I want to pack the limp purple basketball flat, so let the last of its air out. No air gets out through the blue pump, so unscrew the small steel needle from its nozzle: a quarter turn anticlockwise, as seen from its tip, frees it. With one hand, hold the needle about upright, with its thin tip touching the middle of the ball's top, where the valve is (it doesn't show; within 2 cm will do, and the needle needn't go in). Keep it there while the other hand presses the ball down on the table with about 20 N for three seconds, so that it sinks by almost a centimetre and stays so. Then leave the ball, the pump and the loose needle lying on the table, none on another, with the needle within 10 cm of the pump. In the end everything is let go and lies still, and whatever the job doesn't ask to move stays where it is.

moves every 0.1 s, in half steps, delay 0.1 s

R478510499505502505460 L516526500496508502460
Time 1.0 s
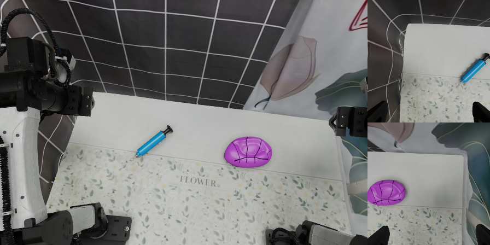C564 R606647321503590542599501490094 L428645337503590543600501491094

R457518497509506509460 L534550500493518505460
R445522495514508512460 L542560501491524507479
R439508498522510511467 L547554504497526508500
R442502501528512513478 L547548506501528510500
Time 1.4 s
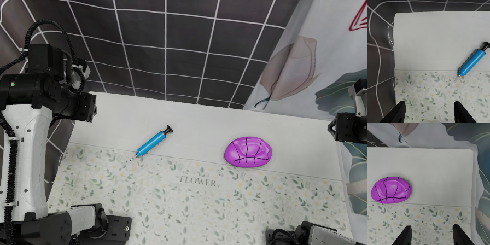C564 R600653320500591541599505489037 L433655337506594534599500483054

R448500505526512511494 L545544506503526510500
R450504506524514513500 L545542508503528510500
R453502510526514511500 L547544508503528508500
R457504510524514511500 L547544508501528508500
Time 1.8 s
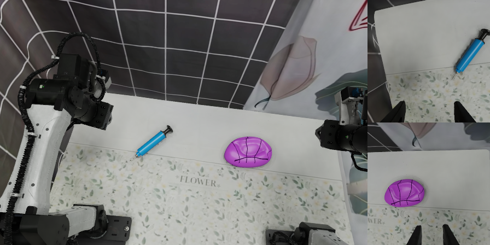C564 R590656318495587548599512488023 L441665336506596528595503469054

R457502510526512511500 L551550508499528508500
R459500509526512511500 L554556509499528506500
R457500510526512511500 L556564509495528507500
R455498510528512513500 L556568509495528507500
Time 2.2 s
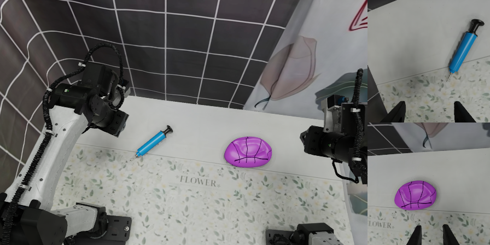C564 R581661317491584554598518487023 L450674335507597524590504456054

R455500512528512513500 L556566511495530505500
R459498511528512513500 L554562509497528504500
R457496513528510513500 L554564509496528502500
R457496513530510514500 L554566509496528501500
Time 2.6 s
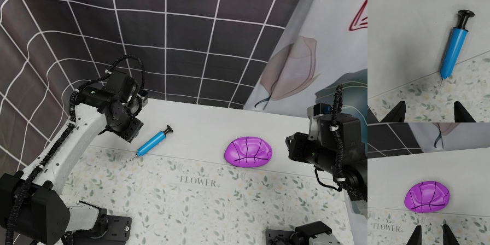C564 R573665316488579560597524489023 L458685336507598517582503444054

R457496513528510515500 L551564508496528501500
R474488515526510513500 L537544507498520498500
R476482517526510511500 L531536508499518496500
R476482515526508511500 L527534507501518494500
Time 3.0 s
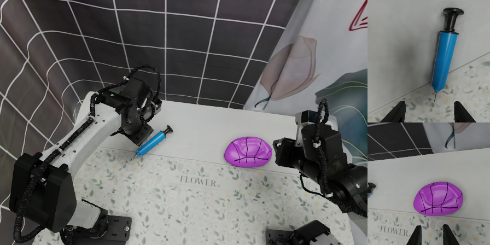C564 R566668316484575565595528491023 L464695336507599513576503435054

R471486512524504511500 L527538503499518494500
R477486511522506511500 L528538498497518494500
R483484512520506512500 L526528501497516494500
R485482512519506510500 L524524499497514494500
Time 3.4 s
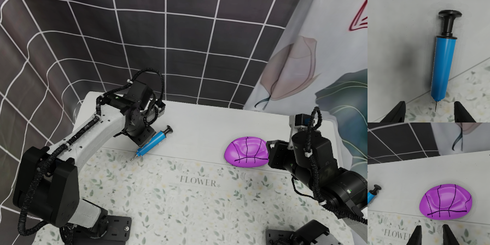C564 R562670316482571568595531493023 L466700337508599513572503431054

R487480510517506510500 L522522497497514494500
R485480510517504508500 L522522495497512494500
R487482510517504508500 L521524493495512495500
R489484507517504508500 L519522494495512495500
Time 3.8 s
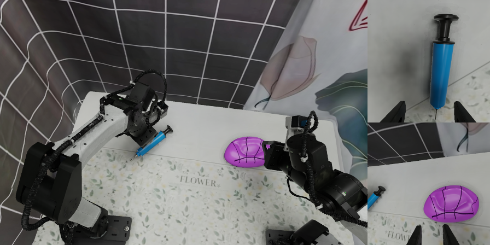C564 R559671316480568570594534494023 L468702338510599513570502428054

R495482507515506508500 L517516494495510495500
R497478508513506506500 L515510492495508495500
R501476510513506506500 L513506492498508496500
R501478508513504504500 L511506491496506497500
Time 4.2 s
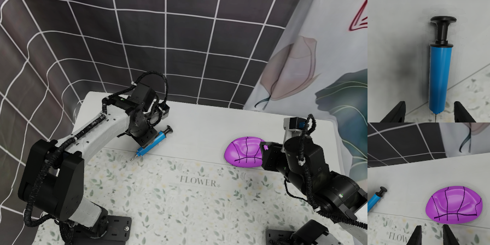C564 R558671316479567572594535495023 L469704338511599512569502427054

R501478508511504505500 L511508491496506497500
R501480506511504505500 L509506493496506497500
R501482506509504505500 L505506493
R501488504506502503500 L503502496
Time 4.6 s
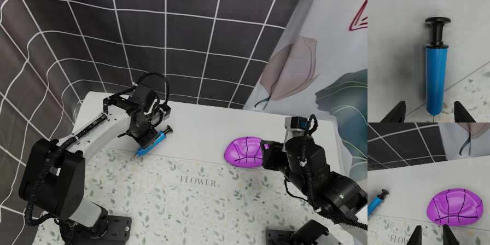C564 R558670317479564574593536495023 L470704338512599511567500426054

R500496502
hold
hold
hold
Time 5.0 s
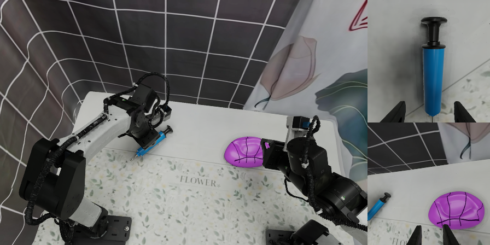C564 R558669317479562575593537495023 L470705337513599510566499425054

hold
L506522501
L510540503
L515552504500502500500
L511536507
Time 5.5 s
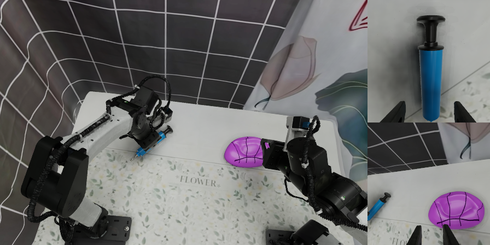C564 R558669317479562575593537495023 L471708336512599509565498424054

L510526513
L510520515506498497500
L509526511
L507526509
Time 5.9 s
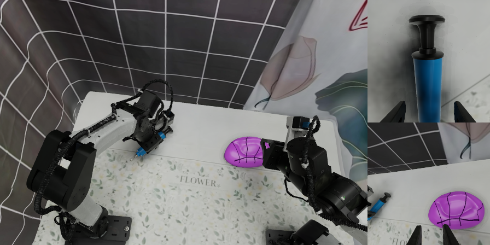C564 R558669317479562575593537495023 L472713337513599509564499423054

L505522509
L505518509
L505516509
L505518507
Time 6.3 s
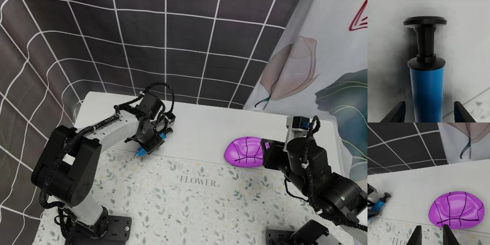C564 R558669317479562575593537495023 L473717337513599509564499423054

L505514505
L502508504
L501504504
L501502504
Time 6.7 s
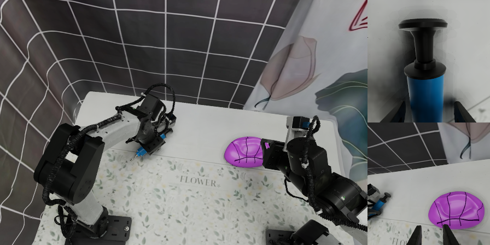C564 R558669317479562575593537495023 L474719338513599509563499423054

hold
hold
hold
hold
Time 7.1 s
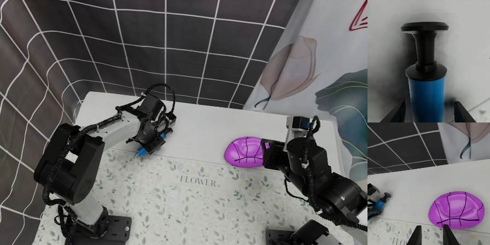C564 R558669317479562575593537495023 L474719338513599510564499423054

hold
hold
hold
L498500500500500502460
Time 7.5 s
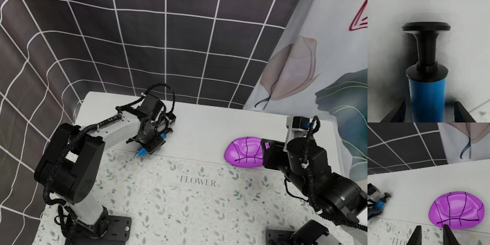C564 R558669317479562575593537495023 L474719338513599510565499424054

L498500500500500502460
L498500500500500502466
L498500500500500502472
L498500500500500502472
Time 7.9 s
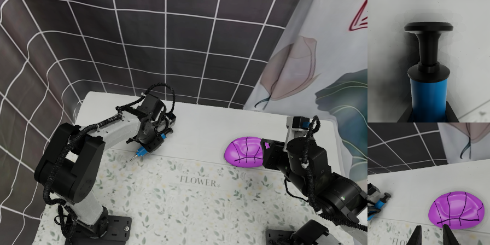C564 R558669317479562575593537495023 L474719338513599510565499424029

L498500500500500502472
R484506502502500504500 L500474500498492500490
R468514504505500509500 L500446500494484501490
R461516507506502513500 L506438501490470499490
R464508515510508515500 L515436504486462498490
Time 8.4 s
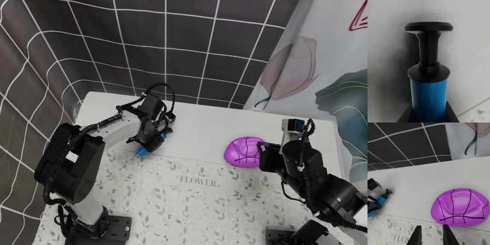C564 R555671316476563574592538498023 L474718338512599509568498427029

R466500518512510515500 L520442501484454498490
R468502518512510515500 L526452495478450499490
R472502516510512515500 L533460490474448499490
R472502514510512515500 L539466487472448500490
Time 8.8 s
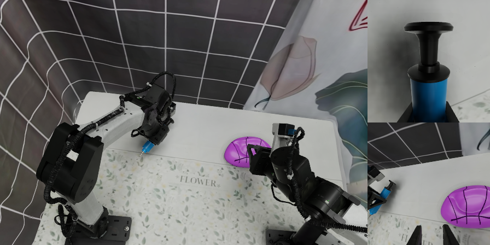C564 R549674315472559575590544500023 L478710341512599507582494442029

R471500512510510515500 L547464486471448498490
R473500509508510513500 L555460487471446498490
R475500507508510513500 L561460486471444498490
R474500505508510513500 L563462486469444498490
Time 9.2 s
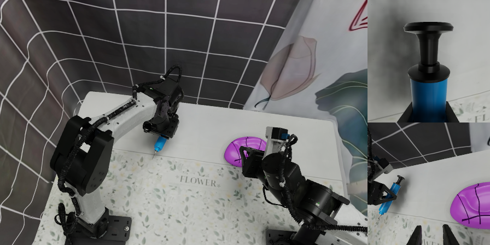C564 R543676314468556577587549500023 L486707342512599500593489464029

R476502503507510511500 L564464484467444498490
R478502503505510511500 L567464485467444498490
R480500505505508511500 L568464483467444498490
R482500504505508511500 L568464481468446500490
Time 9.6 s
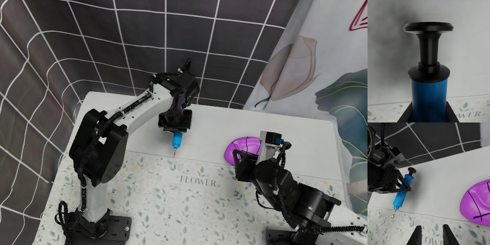C564 R539677312465553577585553502023 L498704343515599494598485490029

R485502506505508509500 L564464482468446500490
R485502506503506508500 L556468481470450500490
R489502509503508506500 L538472479472460502490
R491502511503506506500 L527474478474464501490
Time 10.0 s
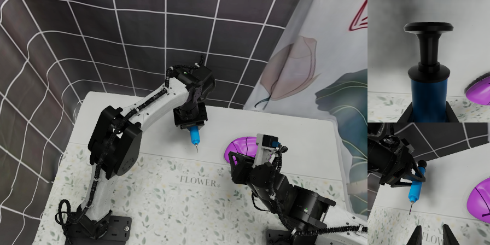C564 R536677311463551577583556502023 L509701344519598488597483515029

R492504513503506506500 L524476481476468501490
R492506513502506504500 L522478483478470501490
R492506513502504504500 L520480483480474501490
R493502511 L514482482482482502490
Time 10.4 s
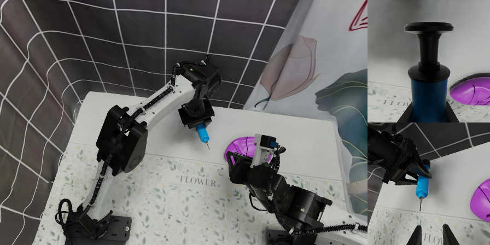C564 R534678312462550578582558502023 L514699344521597485594484531029

R494504515 L510480483482482502490
R490506517501504504500 L510480483482480500490
R488510520 L512480484480476501490
R489510522499502504500 L514480484480476501490
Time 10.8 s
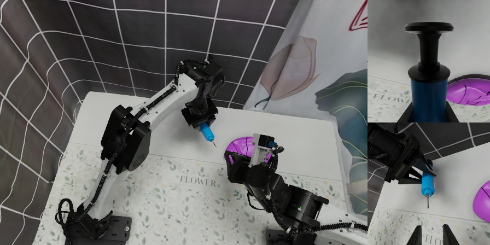C564 R533679312462550578581559502023 L517698344522596483591486540029

R492508517 L510482485482482500490
R494504515 L502484482486488500490
R498502512 L497484480488494502490
R497502510 L496486482490496501490
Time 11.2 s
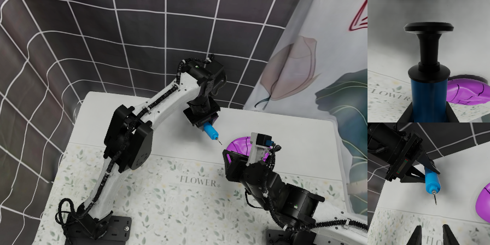C564 R532680313461550578580559502023 L519698344524595481587488548029

R499504510 L496486482490498501490
R497504510 L496486484490500501490
R499504508 L496486486492500499490
R499502506 L499490490
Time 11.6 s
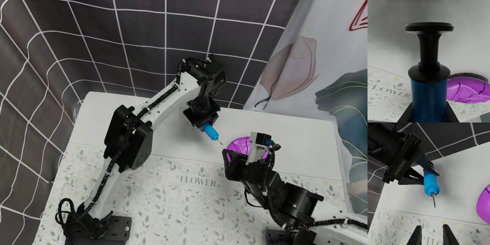C564 R532680314461550578580560502023 L519697343524595479586489550029

L497498492
L498498498
hold
hold
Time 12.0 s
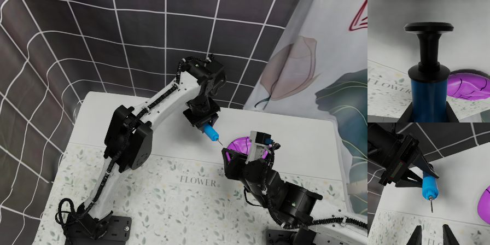C564 R532680315461549578580560502023 L518696341524594477586490550029

hold
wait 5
R498502512500496500500
R497504523500492502500
R495504523501492504500
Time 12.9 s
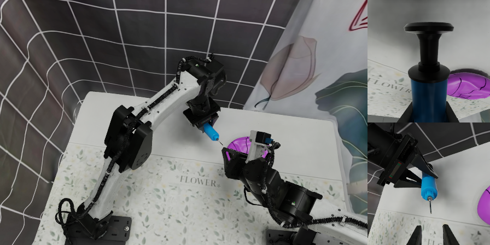C564 R532680316461550578579561501023 L518696341524594477586490550029

R486502516502490502500
R479500511502488502500
R479502513504490501500
R484498514504492501500
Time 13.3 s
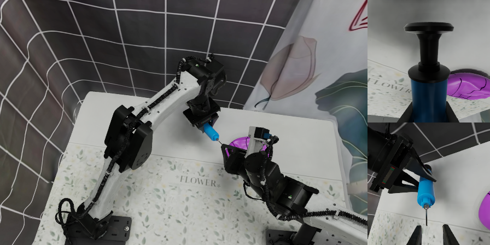C564 R532683319459551576579562501023 L518696341524594477586490550029

R484498514504492501500
R484498514504494501500
R485496512504494501500
R489492507506494501500
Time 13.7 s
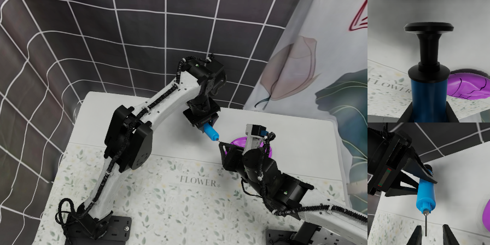C564 R530684321458551575578562501023 L518696341524594477586490550029

R493486505506494501500
R492488503506496499500
R494490501504496498500
R494492501504496498500
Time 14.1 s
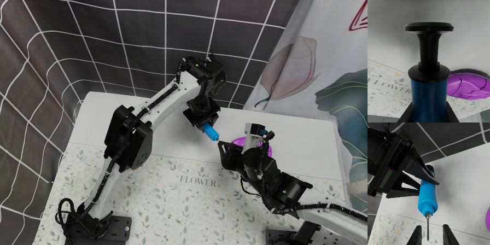C564 R530684322457550575578563503023 L518696341524594477586490550029

R494492501
R494492501
R494492501
R496492501
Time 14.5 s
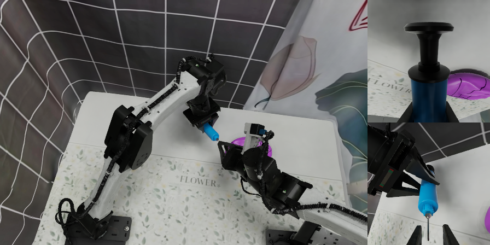C564 R530684322457550575578562504023 L518696341524594477586490550029

R496492502
R496492502
R498492502
R498492502
R498492502
R496492501
R498494500
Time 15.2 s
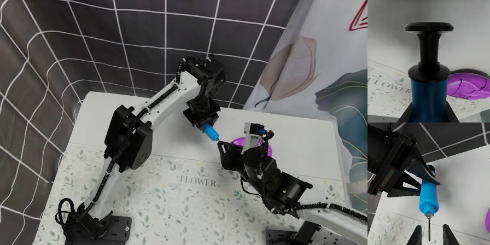C564 R530684322456550575578562505023 L518696341524594477586490550029

hold
hold
hold
R502500500500500500477
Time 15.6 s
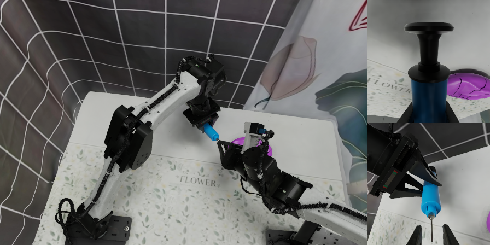C564 R529683322456549575578562505023 L518696341524594477586490550029

R502500500500500500477
R500500500500500500493
hold
hold
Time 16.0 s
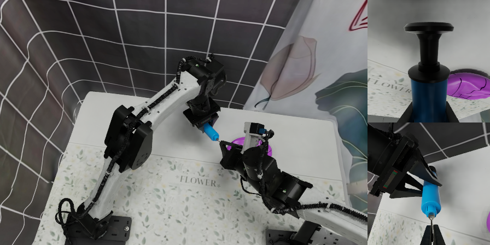C564 R529683322456549575578562505003 L518696341524594477586490550029

hold
R502500500520480467499
R500500500540460434499
R500500500555444406499
R500502500563434393499
R502502500568430384499
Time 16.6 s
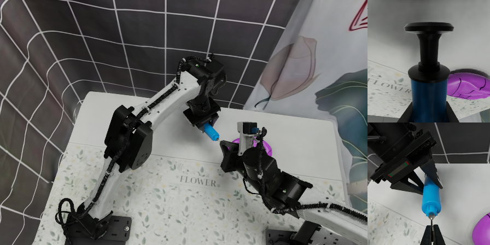C564 R530683322456549575589536528003 L519696342525594477586490550029

R502502500569428380499
R500502498569428380499
R502502500571428378499
R502502500571428378499 L498502496
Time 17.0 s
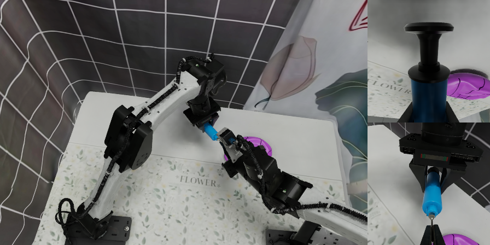C564 R530683322457549576575474560003 L519696342525594477586489550029

R504502499571428378499 L497502494
R504502501551448413499 L497502494
R504502501533470445499 L495502495
R504502501517486472499 L495502495
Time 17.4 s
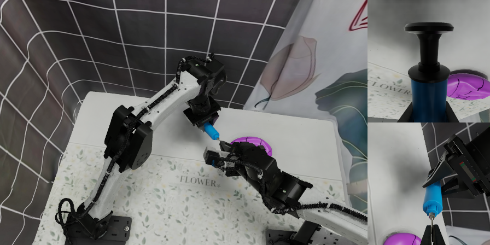C564 R531683323456549576529428563003 L519696342525594478586489550029

R502502500508494487499 L495502495
R504500501505498493499 L497502494
R504500501 L497502494
R504500501 L497502494
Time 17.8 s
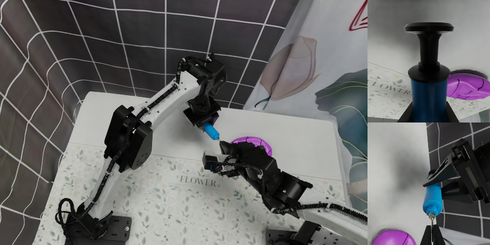C564 R531683323456549576519423561003 L519696342525594478586489550029

R504500501 L495502495
R504500501 L495502495
L497502494
L497500494
L497500494
L496500497
R512490484 L498500496
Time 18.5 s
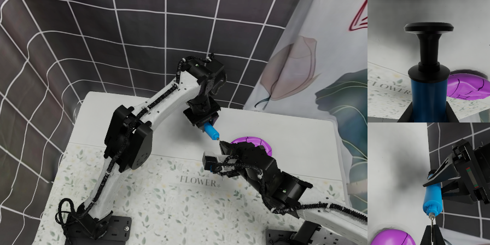C564 R531684323456549576518422560003 L519696342525594478586489550029

R522480467 L498500496
R522474465500508512499 L478524503511504511490
R516476470497512525499 L457548512525506521490
R509510477488510518499 L466536520530506516490
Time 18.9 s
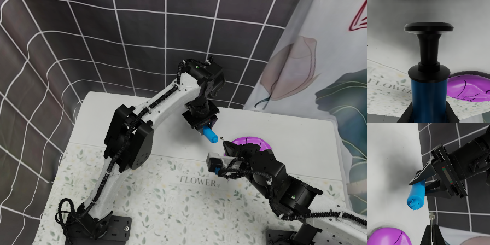C564 R532677320455542579524421556003 L516701339520594473587496550029

R502528488484510520499 L483520542545510508490
R494520497487510524499 L499508555553512501490
R488514502489510526499 L499512553553512503490
R486512500492506519499 L511502551544508498490
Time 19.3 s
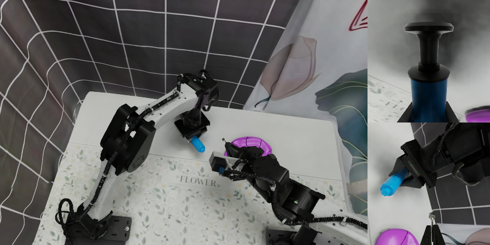C564 R533677319455540580535425556003 L507711338506598479589505546029

R488516500492506519499 L517500552546508500490
R490518497492506519499 L519500552547508502490
R490520497490506517499 L516506548547510506490
R489518495492504515499 L518502546541506503490
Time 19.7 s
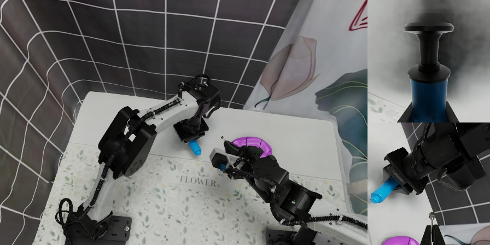C564 R532677320455536582545429555003 L505715339498600491591505542029

R491516495492502513499 L520502546536504501490
R493518493491502509499 L522502546534502498490
R495520493491502509499 L522504544532502498490
R495520493493502509499 L523506539530502498490
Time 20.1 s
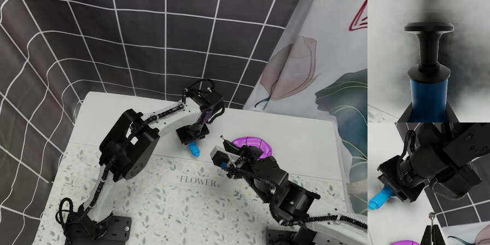C564 R532676320455533583551433554003 L505717340492600501592507538029

R495522491493502507499 L523508537530502498490
R495520491493500507499 L523508535528500496490
R493518493493500505499 L522504533524500495490
R495520493492498503499 L524500531519498492490
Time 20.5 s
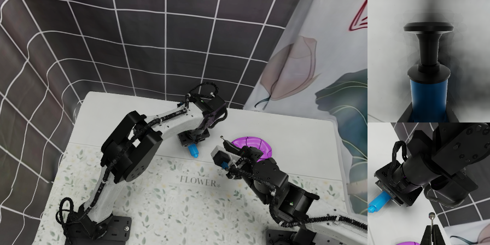C564 R532676320455532584554435554003 L504719340487599509593509536029

R495520493492498501499 L524498531515498490490
R495520493494498499499 L524498531515498490490
R495520493494498499499 L524498531515498490490
R495518495496498499499 L524498531515496490490
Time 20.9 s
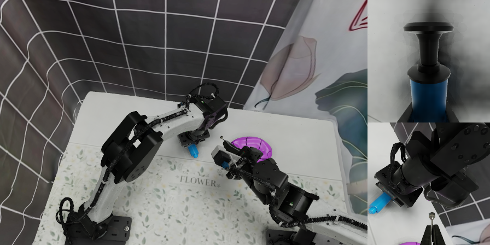C564 R532677320455532583555437554003 L505719340487599510593509536029

R498512498 L522498527513498490490
R498504498 L519498524513498492490
L519498524511498493490
R498496500 L517498522511498493490
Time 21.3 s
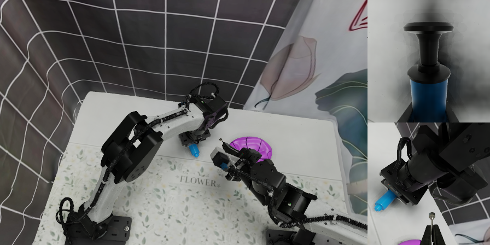C564 R531679319455534583555437555003 L505719341488599511593507536029

L517498522511498493490
L515498522511498493490
L515498520511498493490
L515498520511498493490
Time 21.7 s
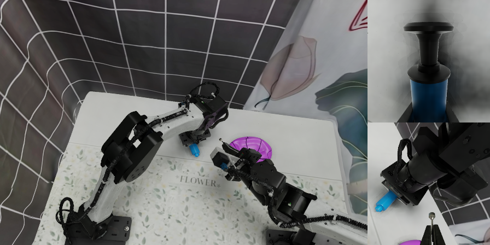C564 R531679319455534583555437555003 L506719341489599511593507536029

L514498518509498495490
L512498519509498495490
L512498517509498495490
L510498517509498495490
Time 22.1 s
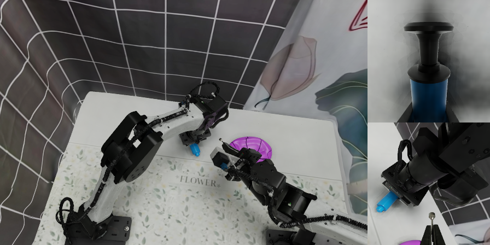C564 R531679319455534583555437555003 L506719342490599512593505536029

L510498515507498495490
L505498511506498497490
hold
L493500493
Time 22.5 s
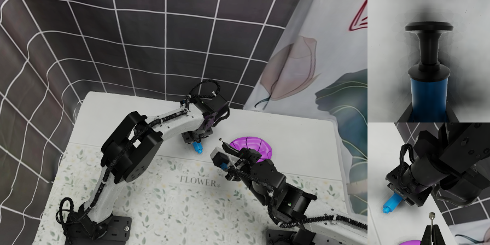C564 R531679319455534583555437555003 L508719345493598517593500537029

L491500491
L491500493
L491500491
L491500493
L493500493
L493500495
L495500493
L495500495
L495500495496500502520
L495500495496500502520
L495500495496500502517
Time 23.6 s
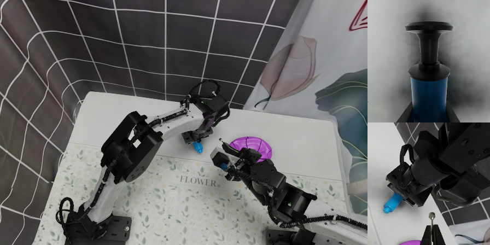C564 R531679319455534583555437555003 L508719345493598517593500537039

L498500496
hold
hold
R496498502498502512499 L505470495499502492500
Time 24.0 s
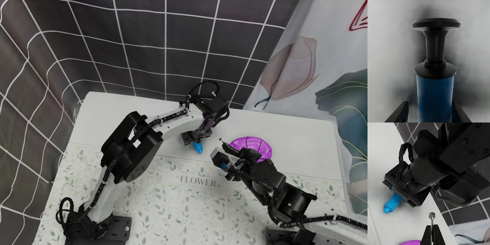C564 R531679319455534583555437555003 L507719344492598516593502537048

R493498507495506525499 L509440491500504484500
R493500507495506525499 L511436491500504482500
R489508509490506532499 L515420492500506466500
R491514511489508538499 L513418492496508454500
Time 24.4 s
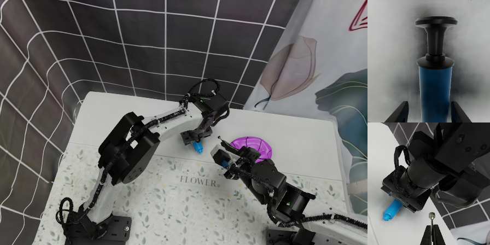C564 R530677320454529584560441554003 L508715343495599516593499537048

R488514516488510546499 L509410493495510444500
R488510518486512552499 L518400502498512436500
R486502518489512556499 L527390503500514434479
R486494520491512556499 L533384502502516433479
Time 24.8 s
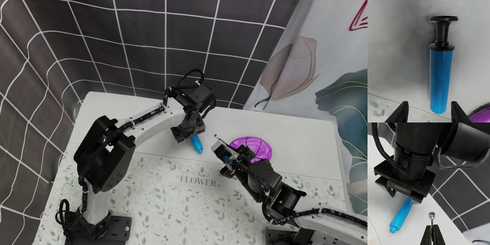C564 R527679322452525584572456554003 L504704341513599510591484537043

R492496517492510547499 L534400500503514443489
R492494517494510547499 L530400496503514447500
R494496519494510547499 L527398492503516447500
R494500519493510543499 L523398493504514449500
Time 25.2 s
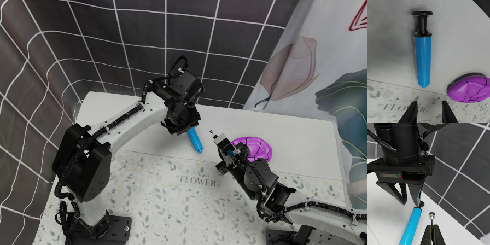C564 R524678325451516585582474552003 L505692341535594508587465536027

R496498519493510541499 L521400491504514449500
R499494520495510539499 L521410489504514453500
R501494520494510535499 L521420487505514457500
R501494520496510531499 L519428490505512461500
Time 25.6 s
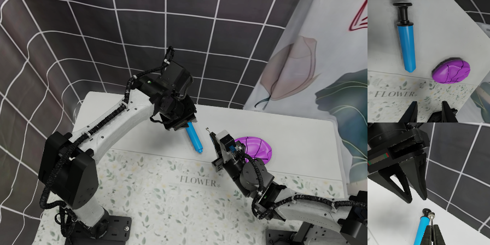C564 R521678327450510586585490551003 L505681340550586506580451535027

R502492518497510527499 L517434492506512465500
R501490522497510527499 L519442494506512465500
R499488524497510527499 L520448495507512463500
R497486527500510528499 L522450495509512463500
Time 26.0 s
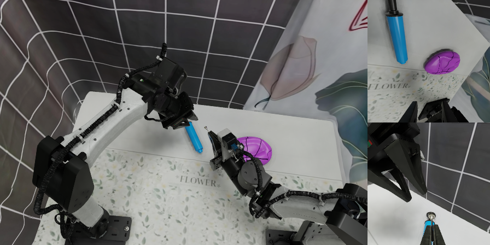C564 R520678328450507587587499550003 L506677339558581502575445535027

R495484527500510528499 L524446501511510460500
R495484527500510528499 L529442504515510458500
R499484524499510524499 L527442507515510462500
R503486520499508520499 L523446507516508468500
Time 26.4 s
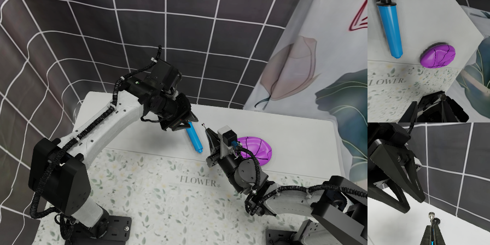C564 R518678331451502587587508549003 L506677337565576499571439536027

R506490515500508514499 L521448509515506472500
R508494513499508510499 L519452510515506476500
R506498513497508506499 L517454508515506478500
R505500511497506504499 L515456508515506478500
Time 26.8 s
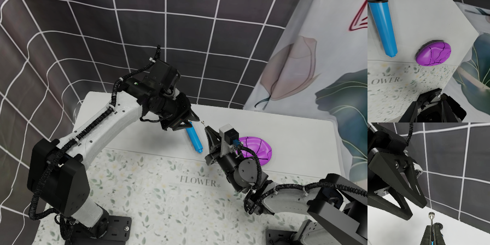C564 R518676332452499588587512548003 L507675337569573499568436535027

R505502509497506504499 L513460508514504480500
R505508507 L511472509510504487500
R502508504 L509486509507502491500
L507496505
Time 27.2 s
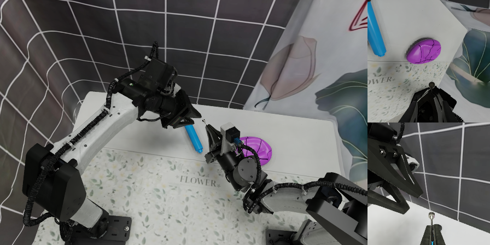C564 R518676333454499589588515545003 L508670338574567501563429531027

L502500504
hold
hold
L498504500
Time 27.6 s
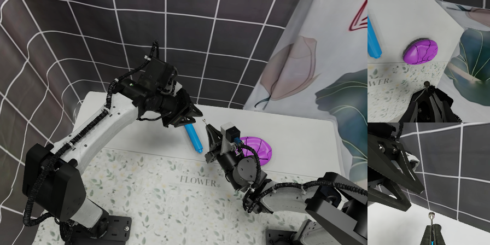C564 R519676333455499589588515545003 L509670339576566502562427529027

L498504500
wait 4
L508512501
L516520502
L521526505
L523526507
L525528507
L527532505497500504500
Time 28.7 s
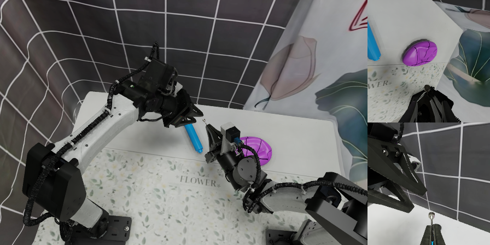C564 R519676333455499589588515545003 L510671339576565503561426529027

L525536505497500506500
L525536505497500506500
L523532505497500506500
L519528506
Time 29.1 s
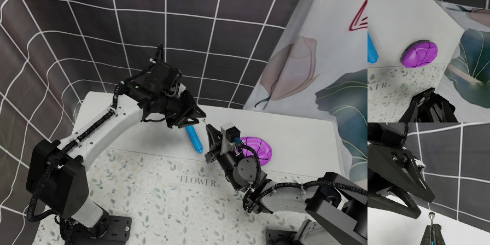C564 R519676333455499589588515545003 L512673339576565502562427529027

L515524504
L513518504
L512516502
L512516502
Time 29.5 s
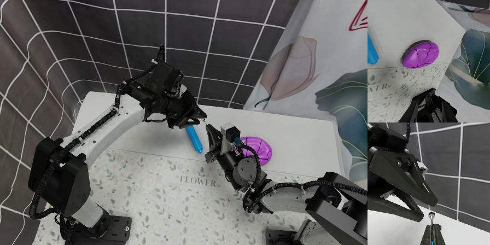C564 R519676333455499589588515545003 L513674340576565501562427529027

L512516502
L510514503
L507506505
L505498505
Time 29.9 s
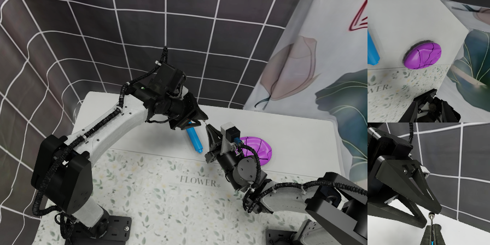C564 R519676333455499589588515545003 L514677339574567500564429530027

L502494504
L504492503
L502492502
L502492502
L502494502
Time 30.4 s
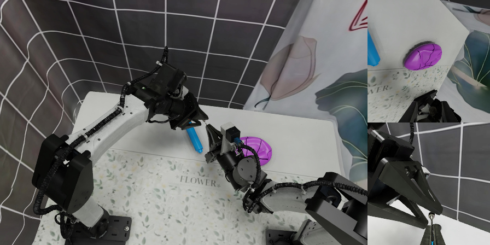C564 R519676333455499589588515545003 L514677340574567501564429530027

L502496502
hold
hold
hold
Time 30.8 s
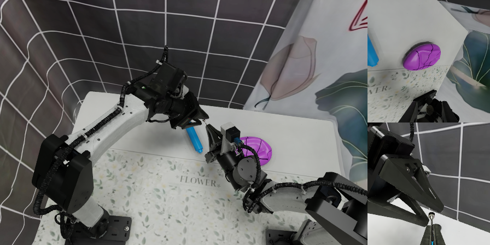C564 R519676333455499589588515545003 L514676340574567501564429530027

L500500500500500500473
L500500500500500500473
L500500500500500500491
L500500500500500500493
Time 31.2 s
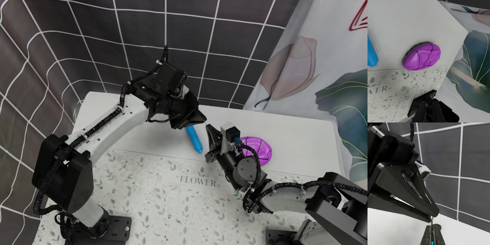C564 R519676333455499589588515545003 L514676340574567501564429530008

L500500500500500500493
L500500500500500500493
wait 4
R500500500500500498514
R500500500500500500513
R500500500500500500509
hold
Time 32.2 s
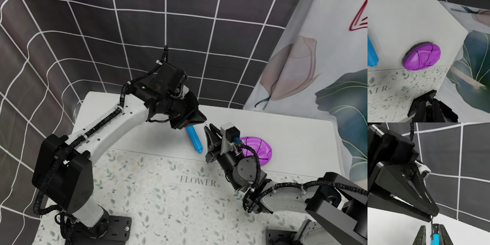C564 R519677333455500589588515545014 L514676340574567501564429530008

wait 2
R511500478
R521500457
R543514456490500497500 L506504497516506500493
R554528463479502495500 L512508496530512500493
R568550483471504494500 L515512494542516501493
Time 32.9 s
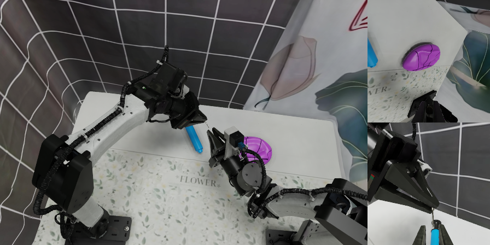C564 R521675329454500589588515546014 L515676340575567502564428527008

R574576495463504491500 L513516490545518502493
R568588499462502487500 L507508495542514501493
R564590494458496489486 L510494499546514498493
R563586492459494491486 L512492498550514498493
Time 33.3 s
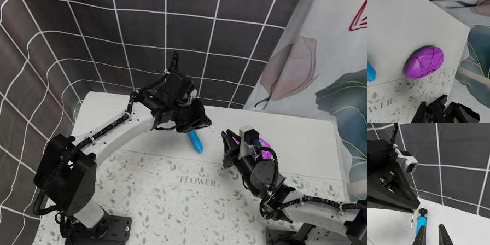C564 R533679329458512590590518539009 L519681339574567507567426510008

R557578491461494493500 L512490496544514498493
R557580487457492491500 L517494494548514498493
R560582484450490490500 L522496495550516498493
R548572484457492493500 L516496496544512498493
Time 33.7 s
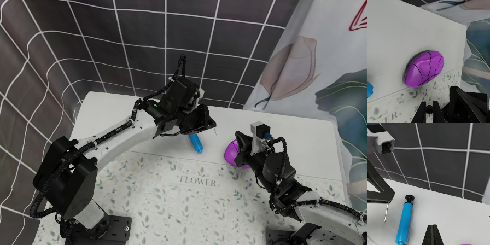C564 R544686331461527588591521535000 L523682338574565513567426492008

R544568482453490494500 L522492497548514498493
R542560483449488494500 L528494500552514497493
R551546489447492493500 L538502495558518499493
R547536488447490493500 L546508494560518498493
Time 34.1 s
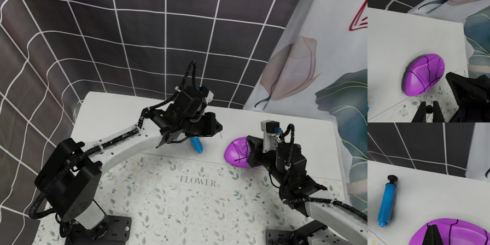C564 R555694332463547580593525528000 L528683336576562519565429472008

R535538477442486491500 L548514498563518500493
R533546472438486490500 L551524502561516500493
R526552468434488488500 L551530504561516502493
R524556465432488489500 L551528502561516502493
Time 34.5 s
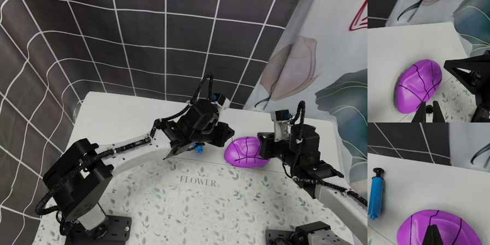C564 R563694334465565568594528522000 L538685333579556525559439447008

R519550461434490488500 L551524502563516500493
R519546461434490490500 L549524502563516500493
R515542460434492490500 L545526502563516500493
R513538460438494490500 L539524503559514501493
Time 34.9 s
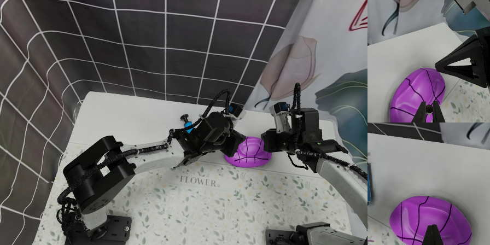C564 R567697334468583547595528516000 L548690331582549530552456427008

R507534457449494492500 L523514505546510500493
R507532457453494494500 L515512506544508498493
R507530459455496494500 L511510507542508499493
R508526467459496493500 L510516503540508499493
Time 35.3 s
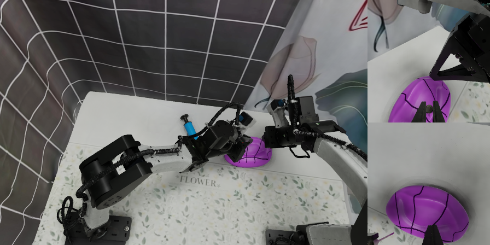C564 R567699332471591528596527512000 L554692331584542533546473416008

R508524467463498493500 L506520499533508502493
R508522467465498492500 L500518500530508500493
R508524469465498490500 L496518502530506500493
R508524469463498491500 L494522503530506500493
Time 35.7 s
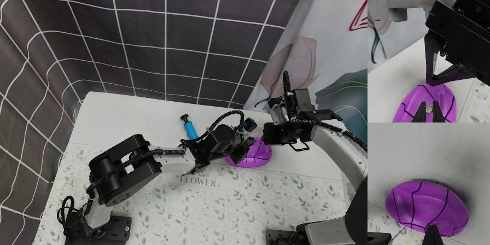C564 R567700332472594518596527509000 L557694330586537534542485410008

R508524469462498489500 L496524501531508502493
R510522466466498490500 L494518499524506501493
R510520466475498491500 L492510499518504502493
R510518465479498493500 L490506497512502500493
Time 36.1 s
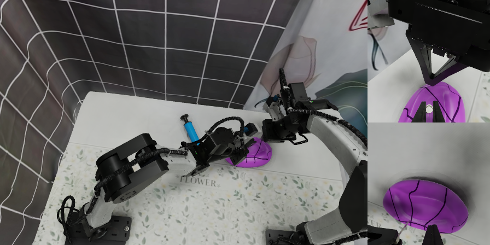C564 R568701333474596509596526507000 L558697331587534535538496408008

R508518467481498494500 L490508497508500501493
R506518471483498494500 L487510496
R507516473483498496500 L487512496
R505514477485498496500 L490510497
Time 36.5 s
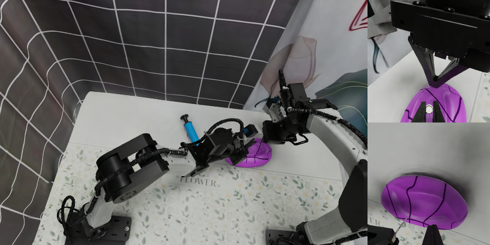C564 R568701331475597505597525506000 L557697330588533535537498407008

R502510484492498497500 L494502501
R501504492
hold
hold
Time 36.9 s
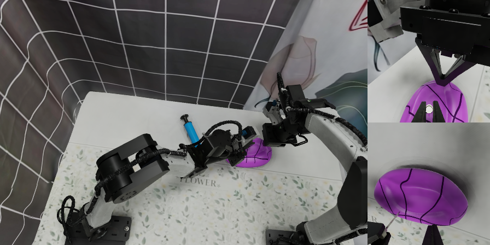C564 R569703329476597500597524505000 L556697330588533536538500407008

hold
R499524494 L501520496
R501544492 L505536493
R501550490 L505542491
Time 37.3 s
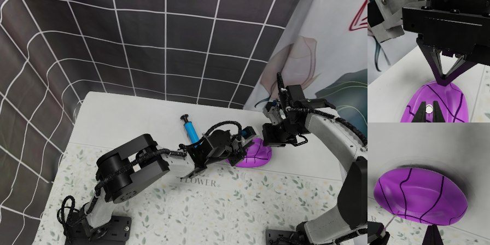C564 R569703328477597500597523505000 L556698330588532536538500407008

R499546496 L503540494
R499538506 L502526498
R497532510 L502514502
R499530508 L500516502
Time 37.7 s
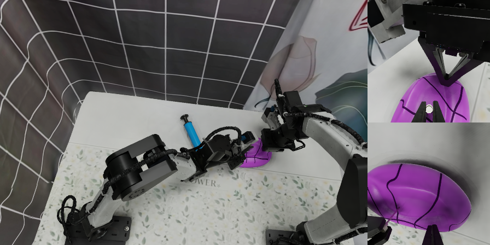C564 R569708327477597498597523505000 L557704329587533536538500407008

R499528506 L500518500
R499526504 L498522500
R498526502 L498526500
R498526502 L496528499
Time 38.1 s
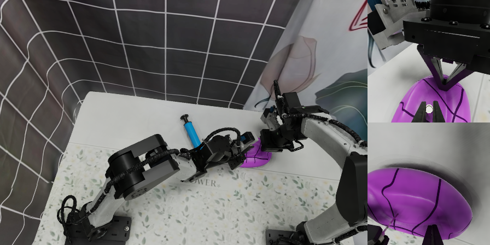C564 R569710327477597499597523505000 L557704329588530536538501407008

R498526500 L496530499
R500526500 L496534499495500505493
R498528502 L496536499495500507493
R498530502 L494538499495500507493
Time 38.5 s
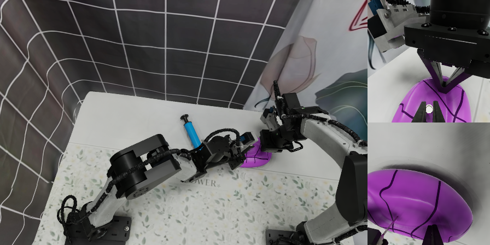C564 R569711327477597499597523505000 L558704329589528536538501407008

R499532504 L494540499493500509493
R499534506 L494540497493500509493
R499536508 L492542497493500511493
R497536510 L492540497493500511493
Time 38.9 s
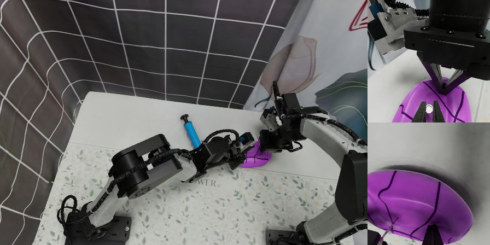C564 R569712327477597499597523505000 L558704329589527537538501407008

R497536510 L492538497493500511493
R498536512 L492536497493500509493
R498532512 L494534497493500509493
R498530512 L494530497493500509493
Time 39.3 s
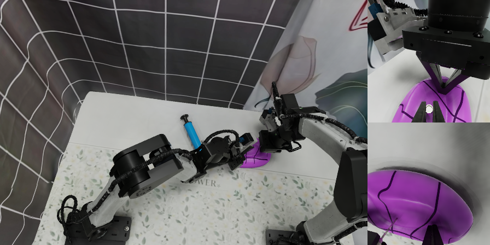C564 R569713327477597497597523505000 L558706329589528536538501407008

R498526512 L494524499495500507493
R498526512 L494526499495500507493
R498526512 L494524499495500507493
R498526512 L494524499495500507493
R498526512 L494524499495500507493
R498526512 L494522499495500507493
R498526512 L494522499495500507493
R498526512 L496522499495500507493
R498526512 L496522497495500507493
R498526512 L496520497497500506493
R498526512 L496518497497500506493
R498526512 L496518499497500506493
R498526512 L496518499497500506493
R498526512 L496518499497500506493
R498526512 L496518497497500506493
R498526512 L496518497497500506493
R498526512 L496516499497500506493
R498526512 L496516499497500506493
R498526512 L496516499497500506493
R498526512 L496516499497500506493
R498526512 L496518499497500506493
R498526514 L496518497497500506493
R498526514 L496518497497500506493
R498528514 L496518499497500506493
R498528516 L496518499497500506493
R498528516 L496518499497500506493
R498530518 L496518497497500506493
R498530518 L496518499497500506493
R499530520 L496518499497500506493
R497530521 L496518499497500506493
R497530521 L496518497497500506493
R497530521 L496518497497500506493
R499530520 L496518499497500506493
R499530520 L496518499497500506493
R497530521 L496518499497500506493
R497530521 L496518497497500506493
R497530521 L496518499497500506493
R497530521 L496518499497500506493
R499530520 L496518499497500506493
R497530521 L496518497497500506493
R497530521 L496518499497500506493
R497530521 L496518499497500506493
R497530521 L496518499497500506493
R497530521 L496518497497500506493
R497530523 L496518497497500506493
R499532520 L496518499497500506493
R499530522 L496518499497500506493
R497530523 L496518499497500506493
R497532521 L496518497497500506493
R497530521 L496518499497500506493
R499530522 L496518499497500506493
R497530523 L496518499497500506493
R497530523 L496518497497500506493
R499532520 L496518497497500506493
R497530523 L496518499497500506493
R497530523 L496518499497500506493
R497530523 L496518499497500506493
R497532523 L496518497497500506493
R497532523 L496518499497500506493
R497530523 L496518499497500506493
R499530522 L496518499497500506493
R499532522 L496518497497500506493
R497530523 L496518499497500506493
R497530523 L496518499497500506493
R497530523 L496518499497500506493
R504484516 L504472501501500496493
R507436509 L511424505506500487493
R509432507 L509424505506500487493
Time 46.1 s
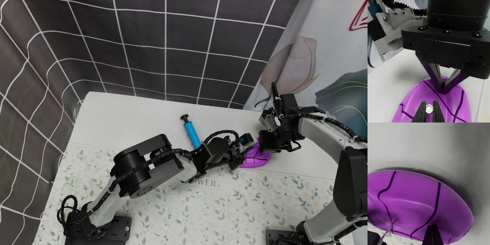C564 R569713327477597497597523505000 L558706329589528536538501407008

R507434509506500501500 L509426505507500489493
R508444499 L509424505506500487493
R507450495 L511424505506500487493
R508450497506502501500 L511422507506500487493
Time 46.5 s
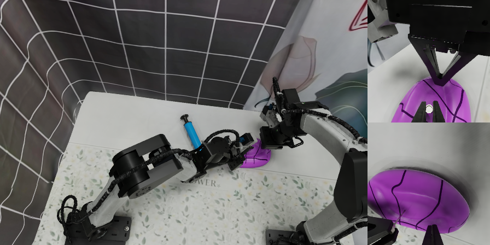C564 R569709328477597497597523506000 L557706329588530536538501407008

R508452501508504501500 L511422507508500485493
R507458505508504501500 L511422507508500485493
R507462507508504501500 L513422506508500485493
R507464507508504501500 L513422506508500485493
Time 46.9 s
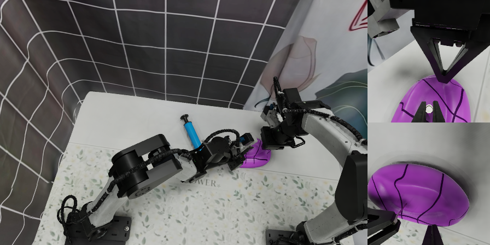C564 R569707327477597496597523507000 L557706329588531536538501407008

R507466507508504501500 L513426506508500485493
R507466507508504501500 L513428506510500483493
R507470507508504501500 L515428508510500481493
R505482505 L515432508511500478493
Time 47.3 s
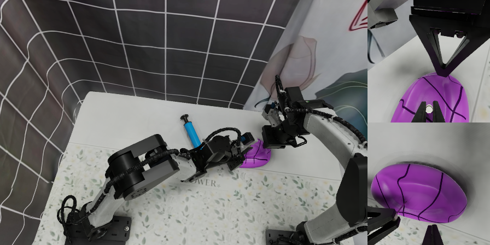C564 R570704328477597498597523506000 L557705329587533536538500407008

R502494500 L515440508510500481493
L513452506508500483493
L511462505506500485493
L506470503507500489493
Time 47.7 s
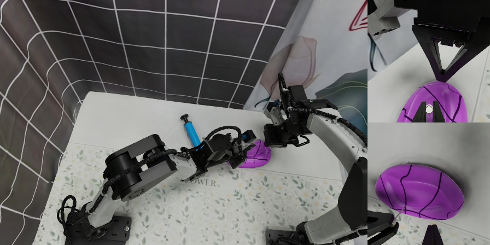C564 R570703328477597500597523506000 L558700330589529536538501407008

L504478503505500491493
L502486502
L502494500
hold
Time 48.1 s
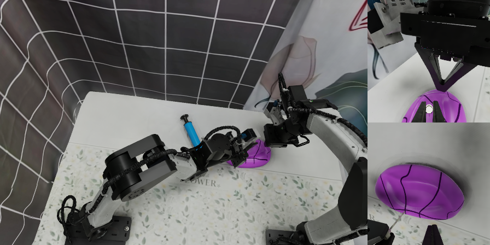C564 R570703328477597500597523506000 L559697330590524537538501407008

hold
L498504502
L498504500
L500504500
L500504498
L500504500
L498504500
L498504500
R502490502502500500500 L483496494494500517493
R504480501506502497500 L468490486490498530493
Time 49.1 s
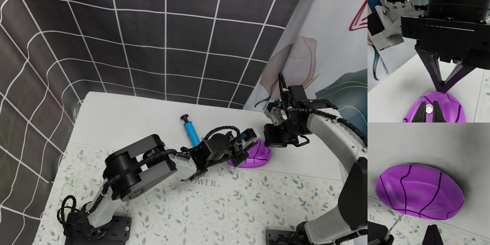C564 R570703328477597500597523506000 L559697330590524537538501407008

R508470503508504497500 L443490477487498540493
R512464502510506497500 L420506470484498546493
R514466502510504497500 L409546469483498553493
R518468502508504497500 L395584465479498559493
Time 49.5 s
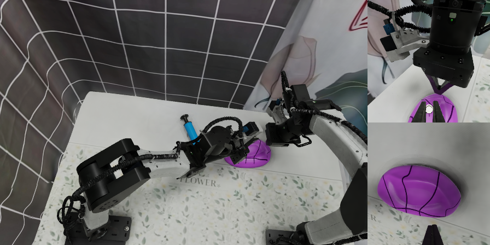C564 R571700329478597504597522505000 L554682327589529536537502407008

R518468502508504497500 L385600468478498561493
R520468501508504497500 L375596472478498561493
R514472502506502497500 L400580478482498549493
R515470504506502497500 L403576480482500549493
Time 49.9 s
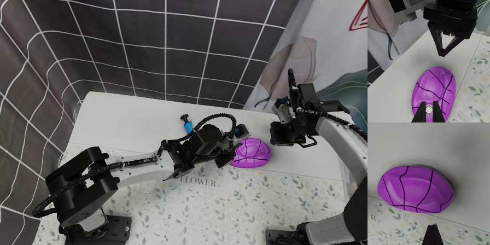C564 R574696328479597508598521503000 L541684324581546535538503408008

R517468506508500497500 L397584479480500551493
R521462505508502497500 L380588479477500555493
R525456507510502497500 L372586480475502558493
R527454507512500496500 L372590480473504558493
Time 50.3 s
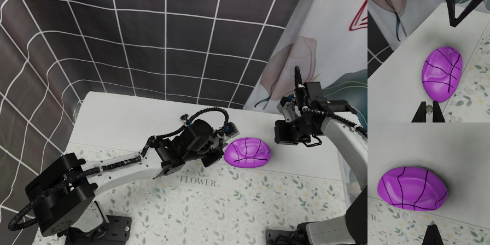C564 R576693329480597511598520500000 L530685325573559535540505409008

R525460505509498495500 L386592478473506556493
R527458503509496495500 L393594483469506556493
R527454505509496495500 L396588489467508559493
R523462503509496495500 L418570490472508548493
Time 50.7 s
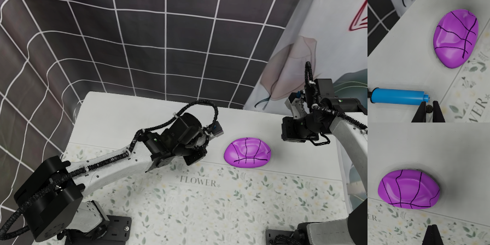C564 R580688330482597515598518498000 L516692327558575531541506409008

R525456503509496495500 L425578497470508550493
R527454503509496495500 L423598500465510557493
R533446506511496495500 L423608510460508564493
R533444506513496494500 L425604510460506564493
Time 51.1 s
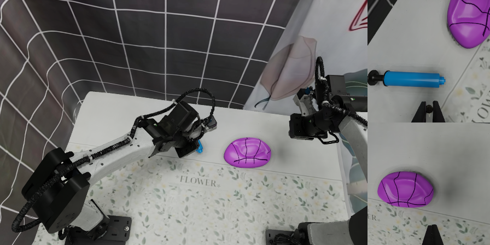C564 R584683330484597519599517497000 L509697333544586525540507408008

R523458503509494495500 L437586494466506553493
R518462502507494495500 L440580486466506553493
R518464502507494495500 L443576483468506550493
R520462501507496495500 L446576487468504550493
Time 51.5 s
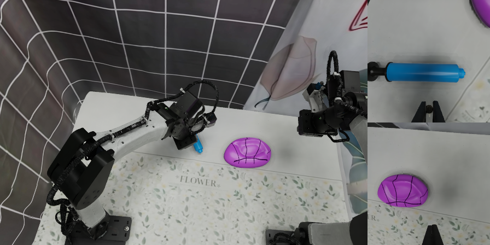C564 R588677331486596523599516497000 L506704338528595517537506407008

R514470502507496495500 L445568477471504544493
R510472503507494495500 L444564469471504540493
R510474503508494497500 L447560466473502538493
R513472504508494497500 L452560468472502536493
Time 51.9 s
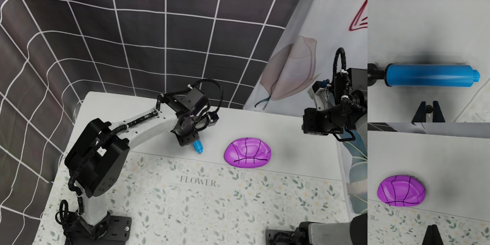C564 R590674331487596524599515496000 L505708341518598513536506407008

R511470505508496497500 L451562466472502536493
R509470505508494497500 L453560464472502534493
R509472505508494497500 L453558464474502534493
R508474503508494497500 L455556463474502532493
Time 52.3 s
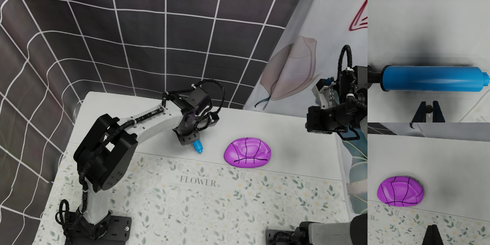C564 R592672331487596526599514496000 L505711342512599510536505407008

R504480503506494497500 L455550461476504529493
R502482504506494497500 L457544461477504527493
R501484504506494497500 L456540459477504525493
R501484504506494497500 L458540459479502525493
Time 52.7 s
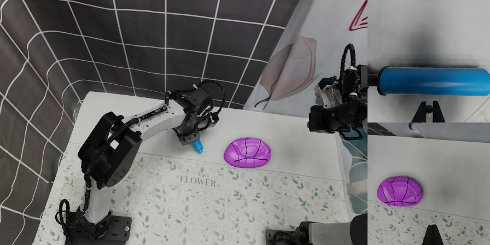C564 R593671331488596526599514496000 L504713342509599508536505407008

R501486504506494497500 L459540461479502523493
R501486504506496497500 L458540459479502523493
R500492502 L461536463478502521493
R500496502 L468522468484502516493
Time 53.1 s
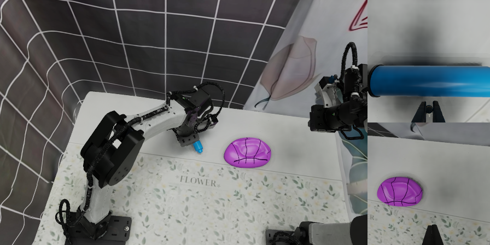C564 R593669331488595528599513498000 L503716341505600505535503407008

L477510475487502512493
L484502482493502507493
L488502487495500505493
L495502495
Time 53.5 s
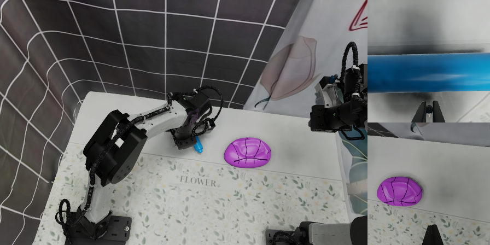C564 R593669331488595528599513498000 L500718338499600500534500406008

L498502498
hold
hold
L500502500500500500519
L500502500500500500519
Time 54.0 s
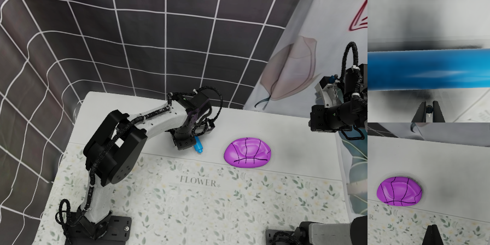C564 R593669331488595528599512498000 L499718337499600499534500406010

L500502500500500500515
hold
hold
hold
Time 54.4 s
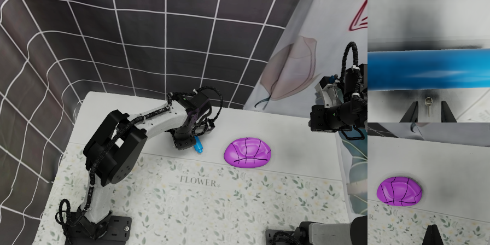C564 R593669331488595528599512498000 L499718337499600499534500406026

L496458499
L492412499
L474374501
L463344507
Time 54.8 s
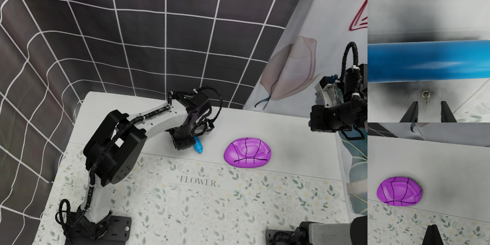C564 R593669331488595528599512498000 L498715337496600497534498406026

L426346503505500495500
L399362499
L418406492
L452442490
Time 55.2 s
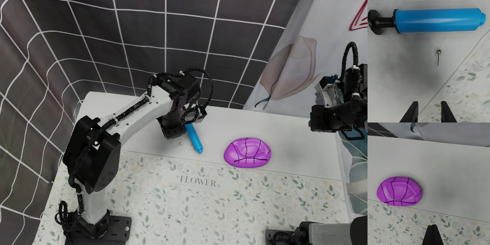C564 R593669331488595528599512498000 L489696339499600499536499407026

L484470488
L495478491
L499478494
L499478496
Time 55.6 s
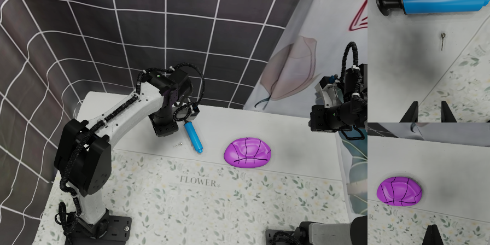C564 R593669331488595528599512498000 L484693338497600498535499406026

L500478498
L502480500
L502484500
L504490501
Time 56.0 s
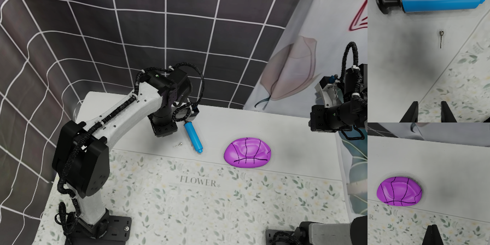C564 R593669331488595528599512498000 L484691338497600498535499406026

L504496501
L504498501
L504500503
L504500503
L504500501
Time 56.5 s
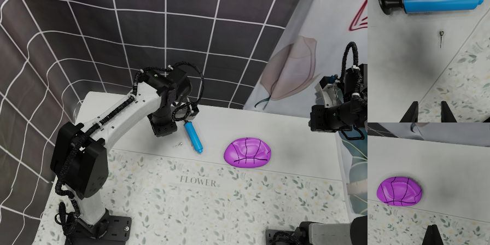C564 R593669331488595528599512498000 L484691338498600499535500406026

hold
hold
hold
hold
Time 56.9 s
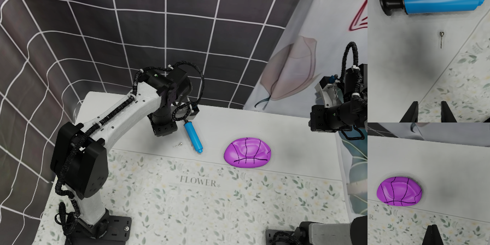C564 R593669331488595528599512498000 L484690338498600499534500406026

hold
hold
hold
hold
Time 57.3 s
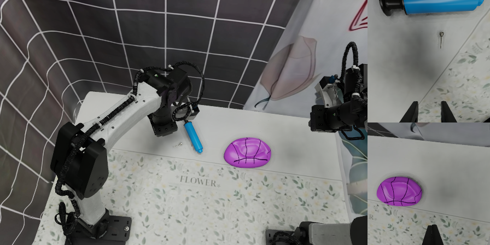C564 R593669331488595528599512498000 L484690338498600499534500406026

hold
hold
hold
hold
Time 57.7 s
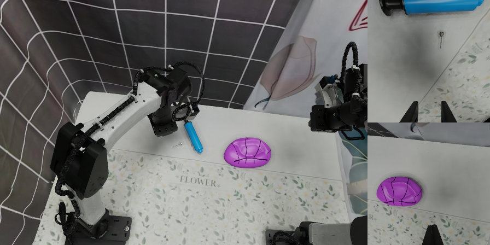C564 R593669331488595528599512498000 L484690338498600499534500406026

done
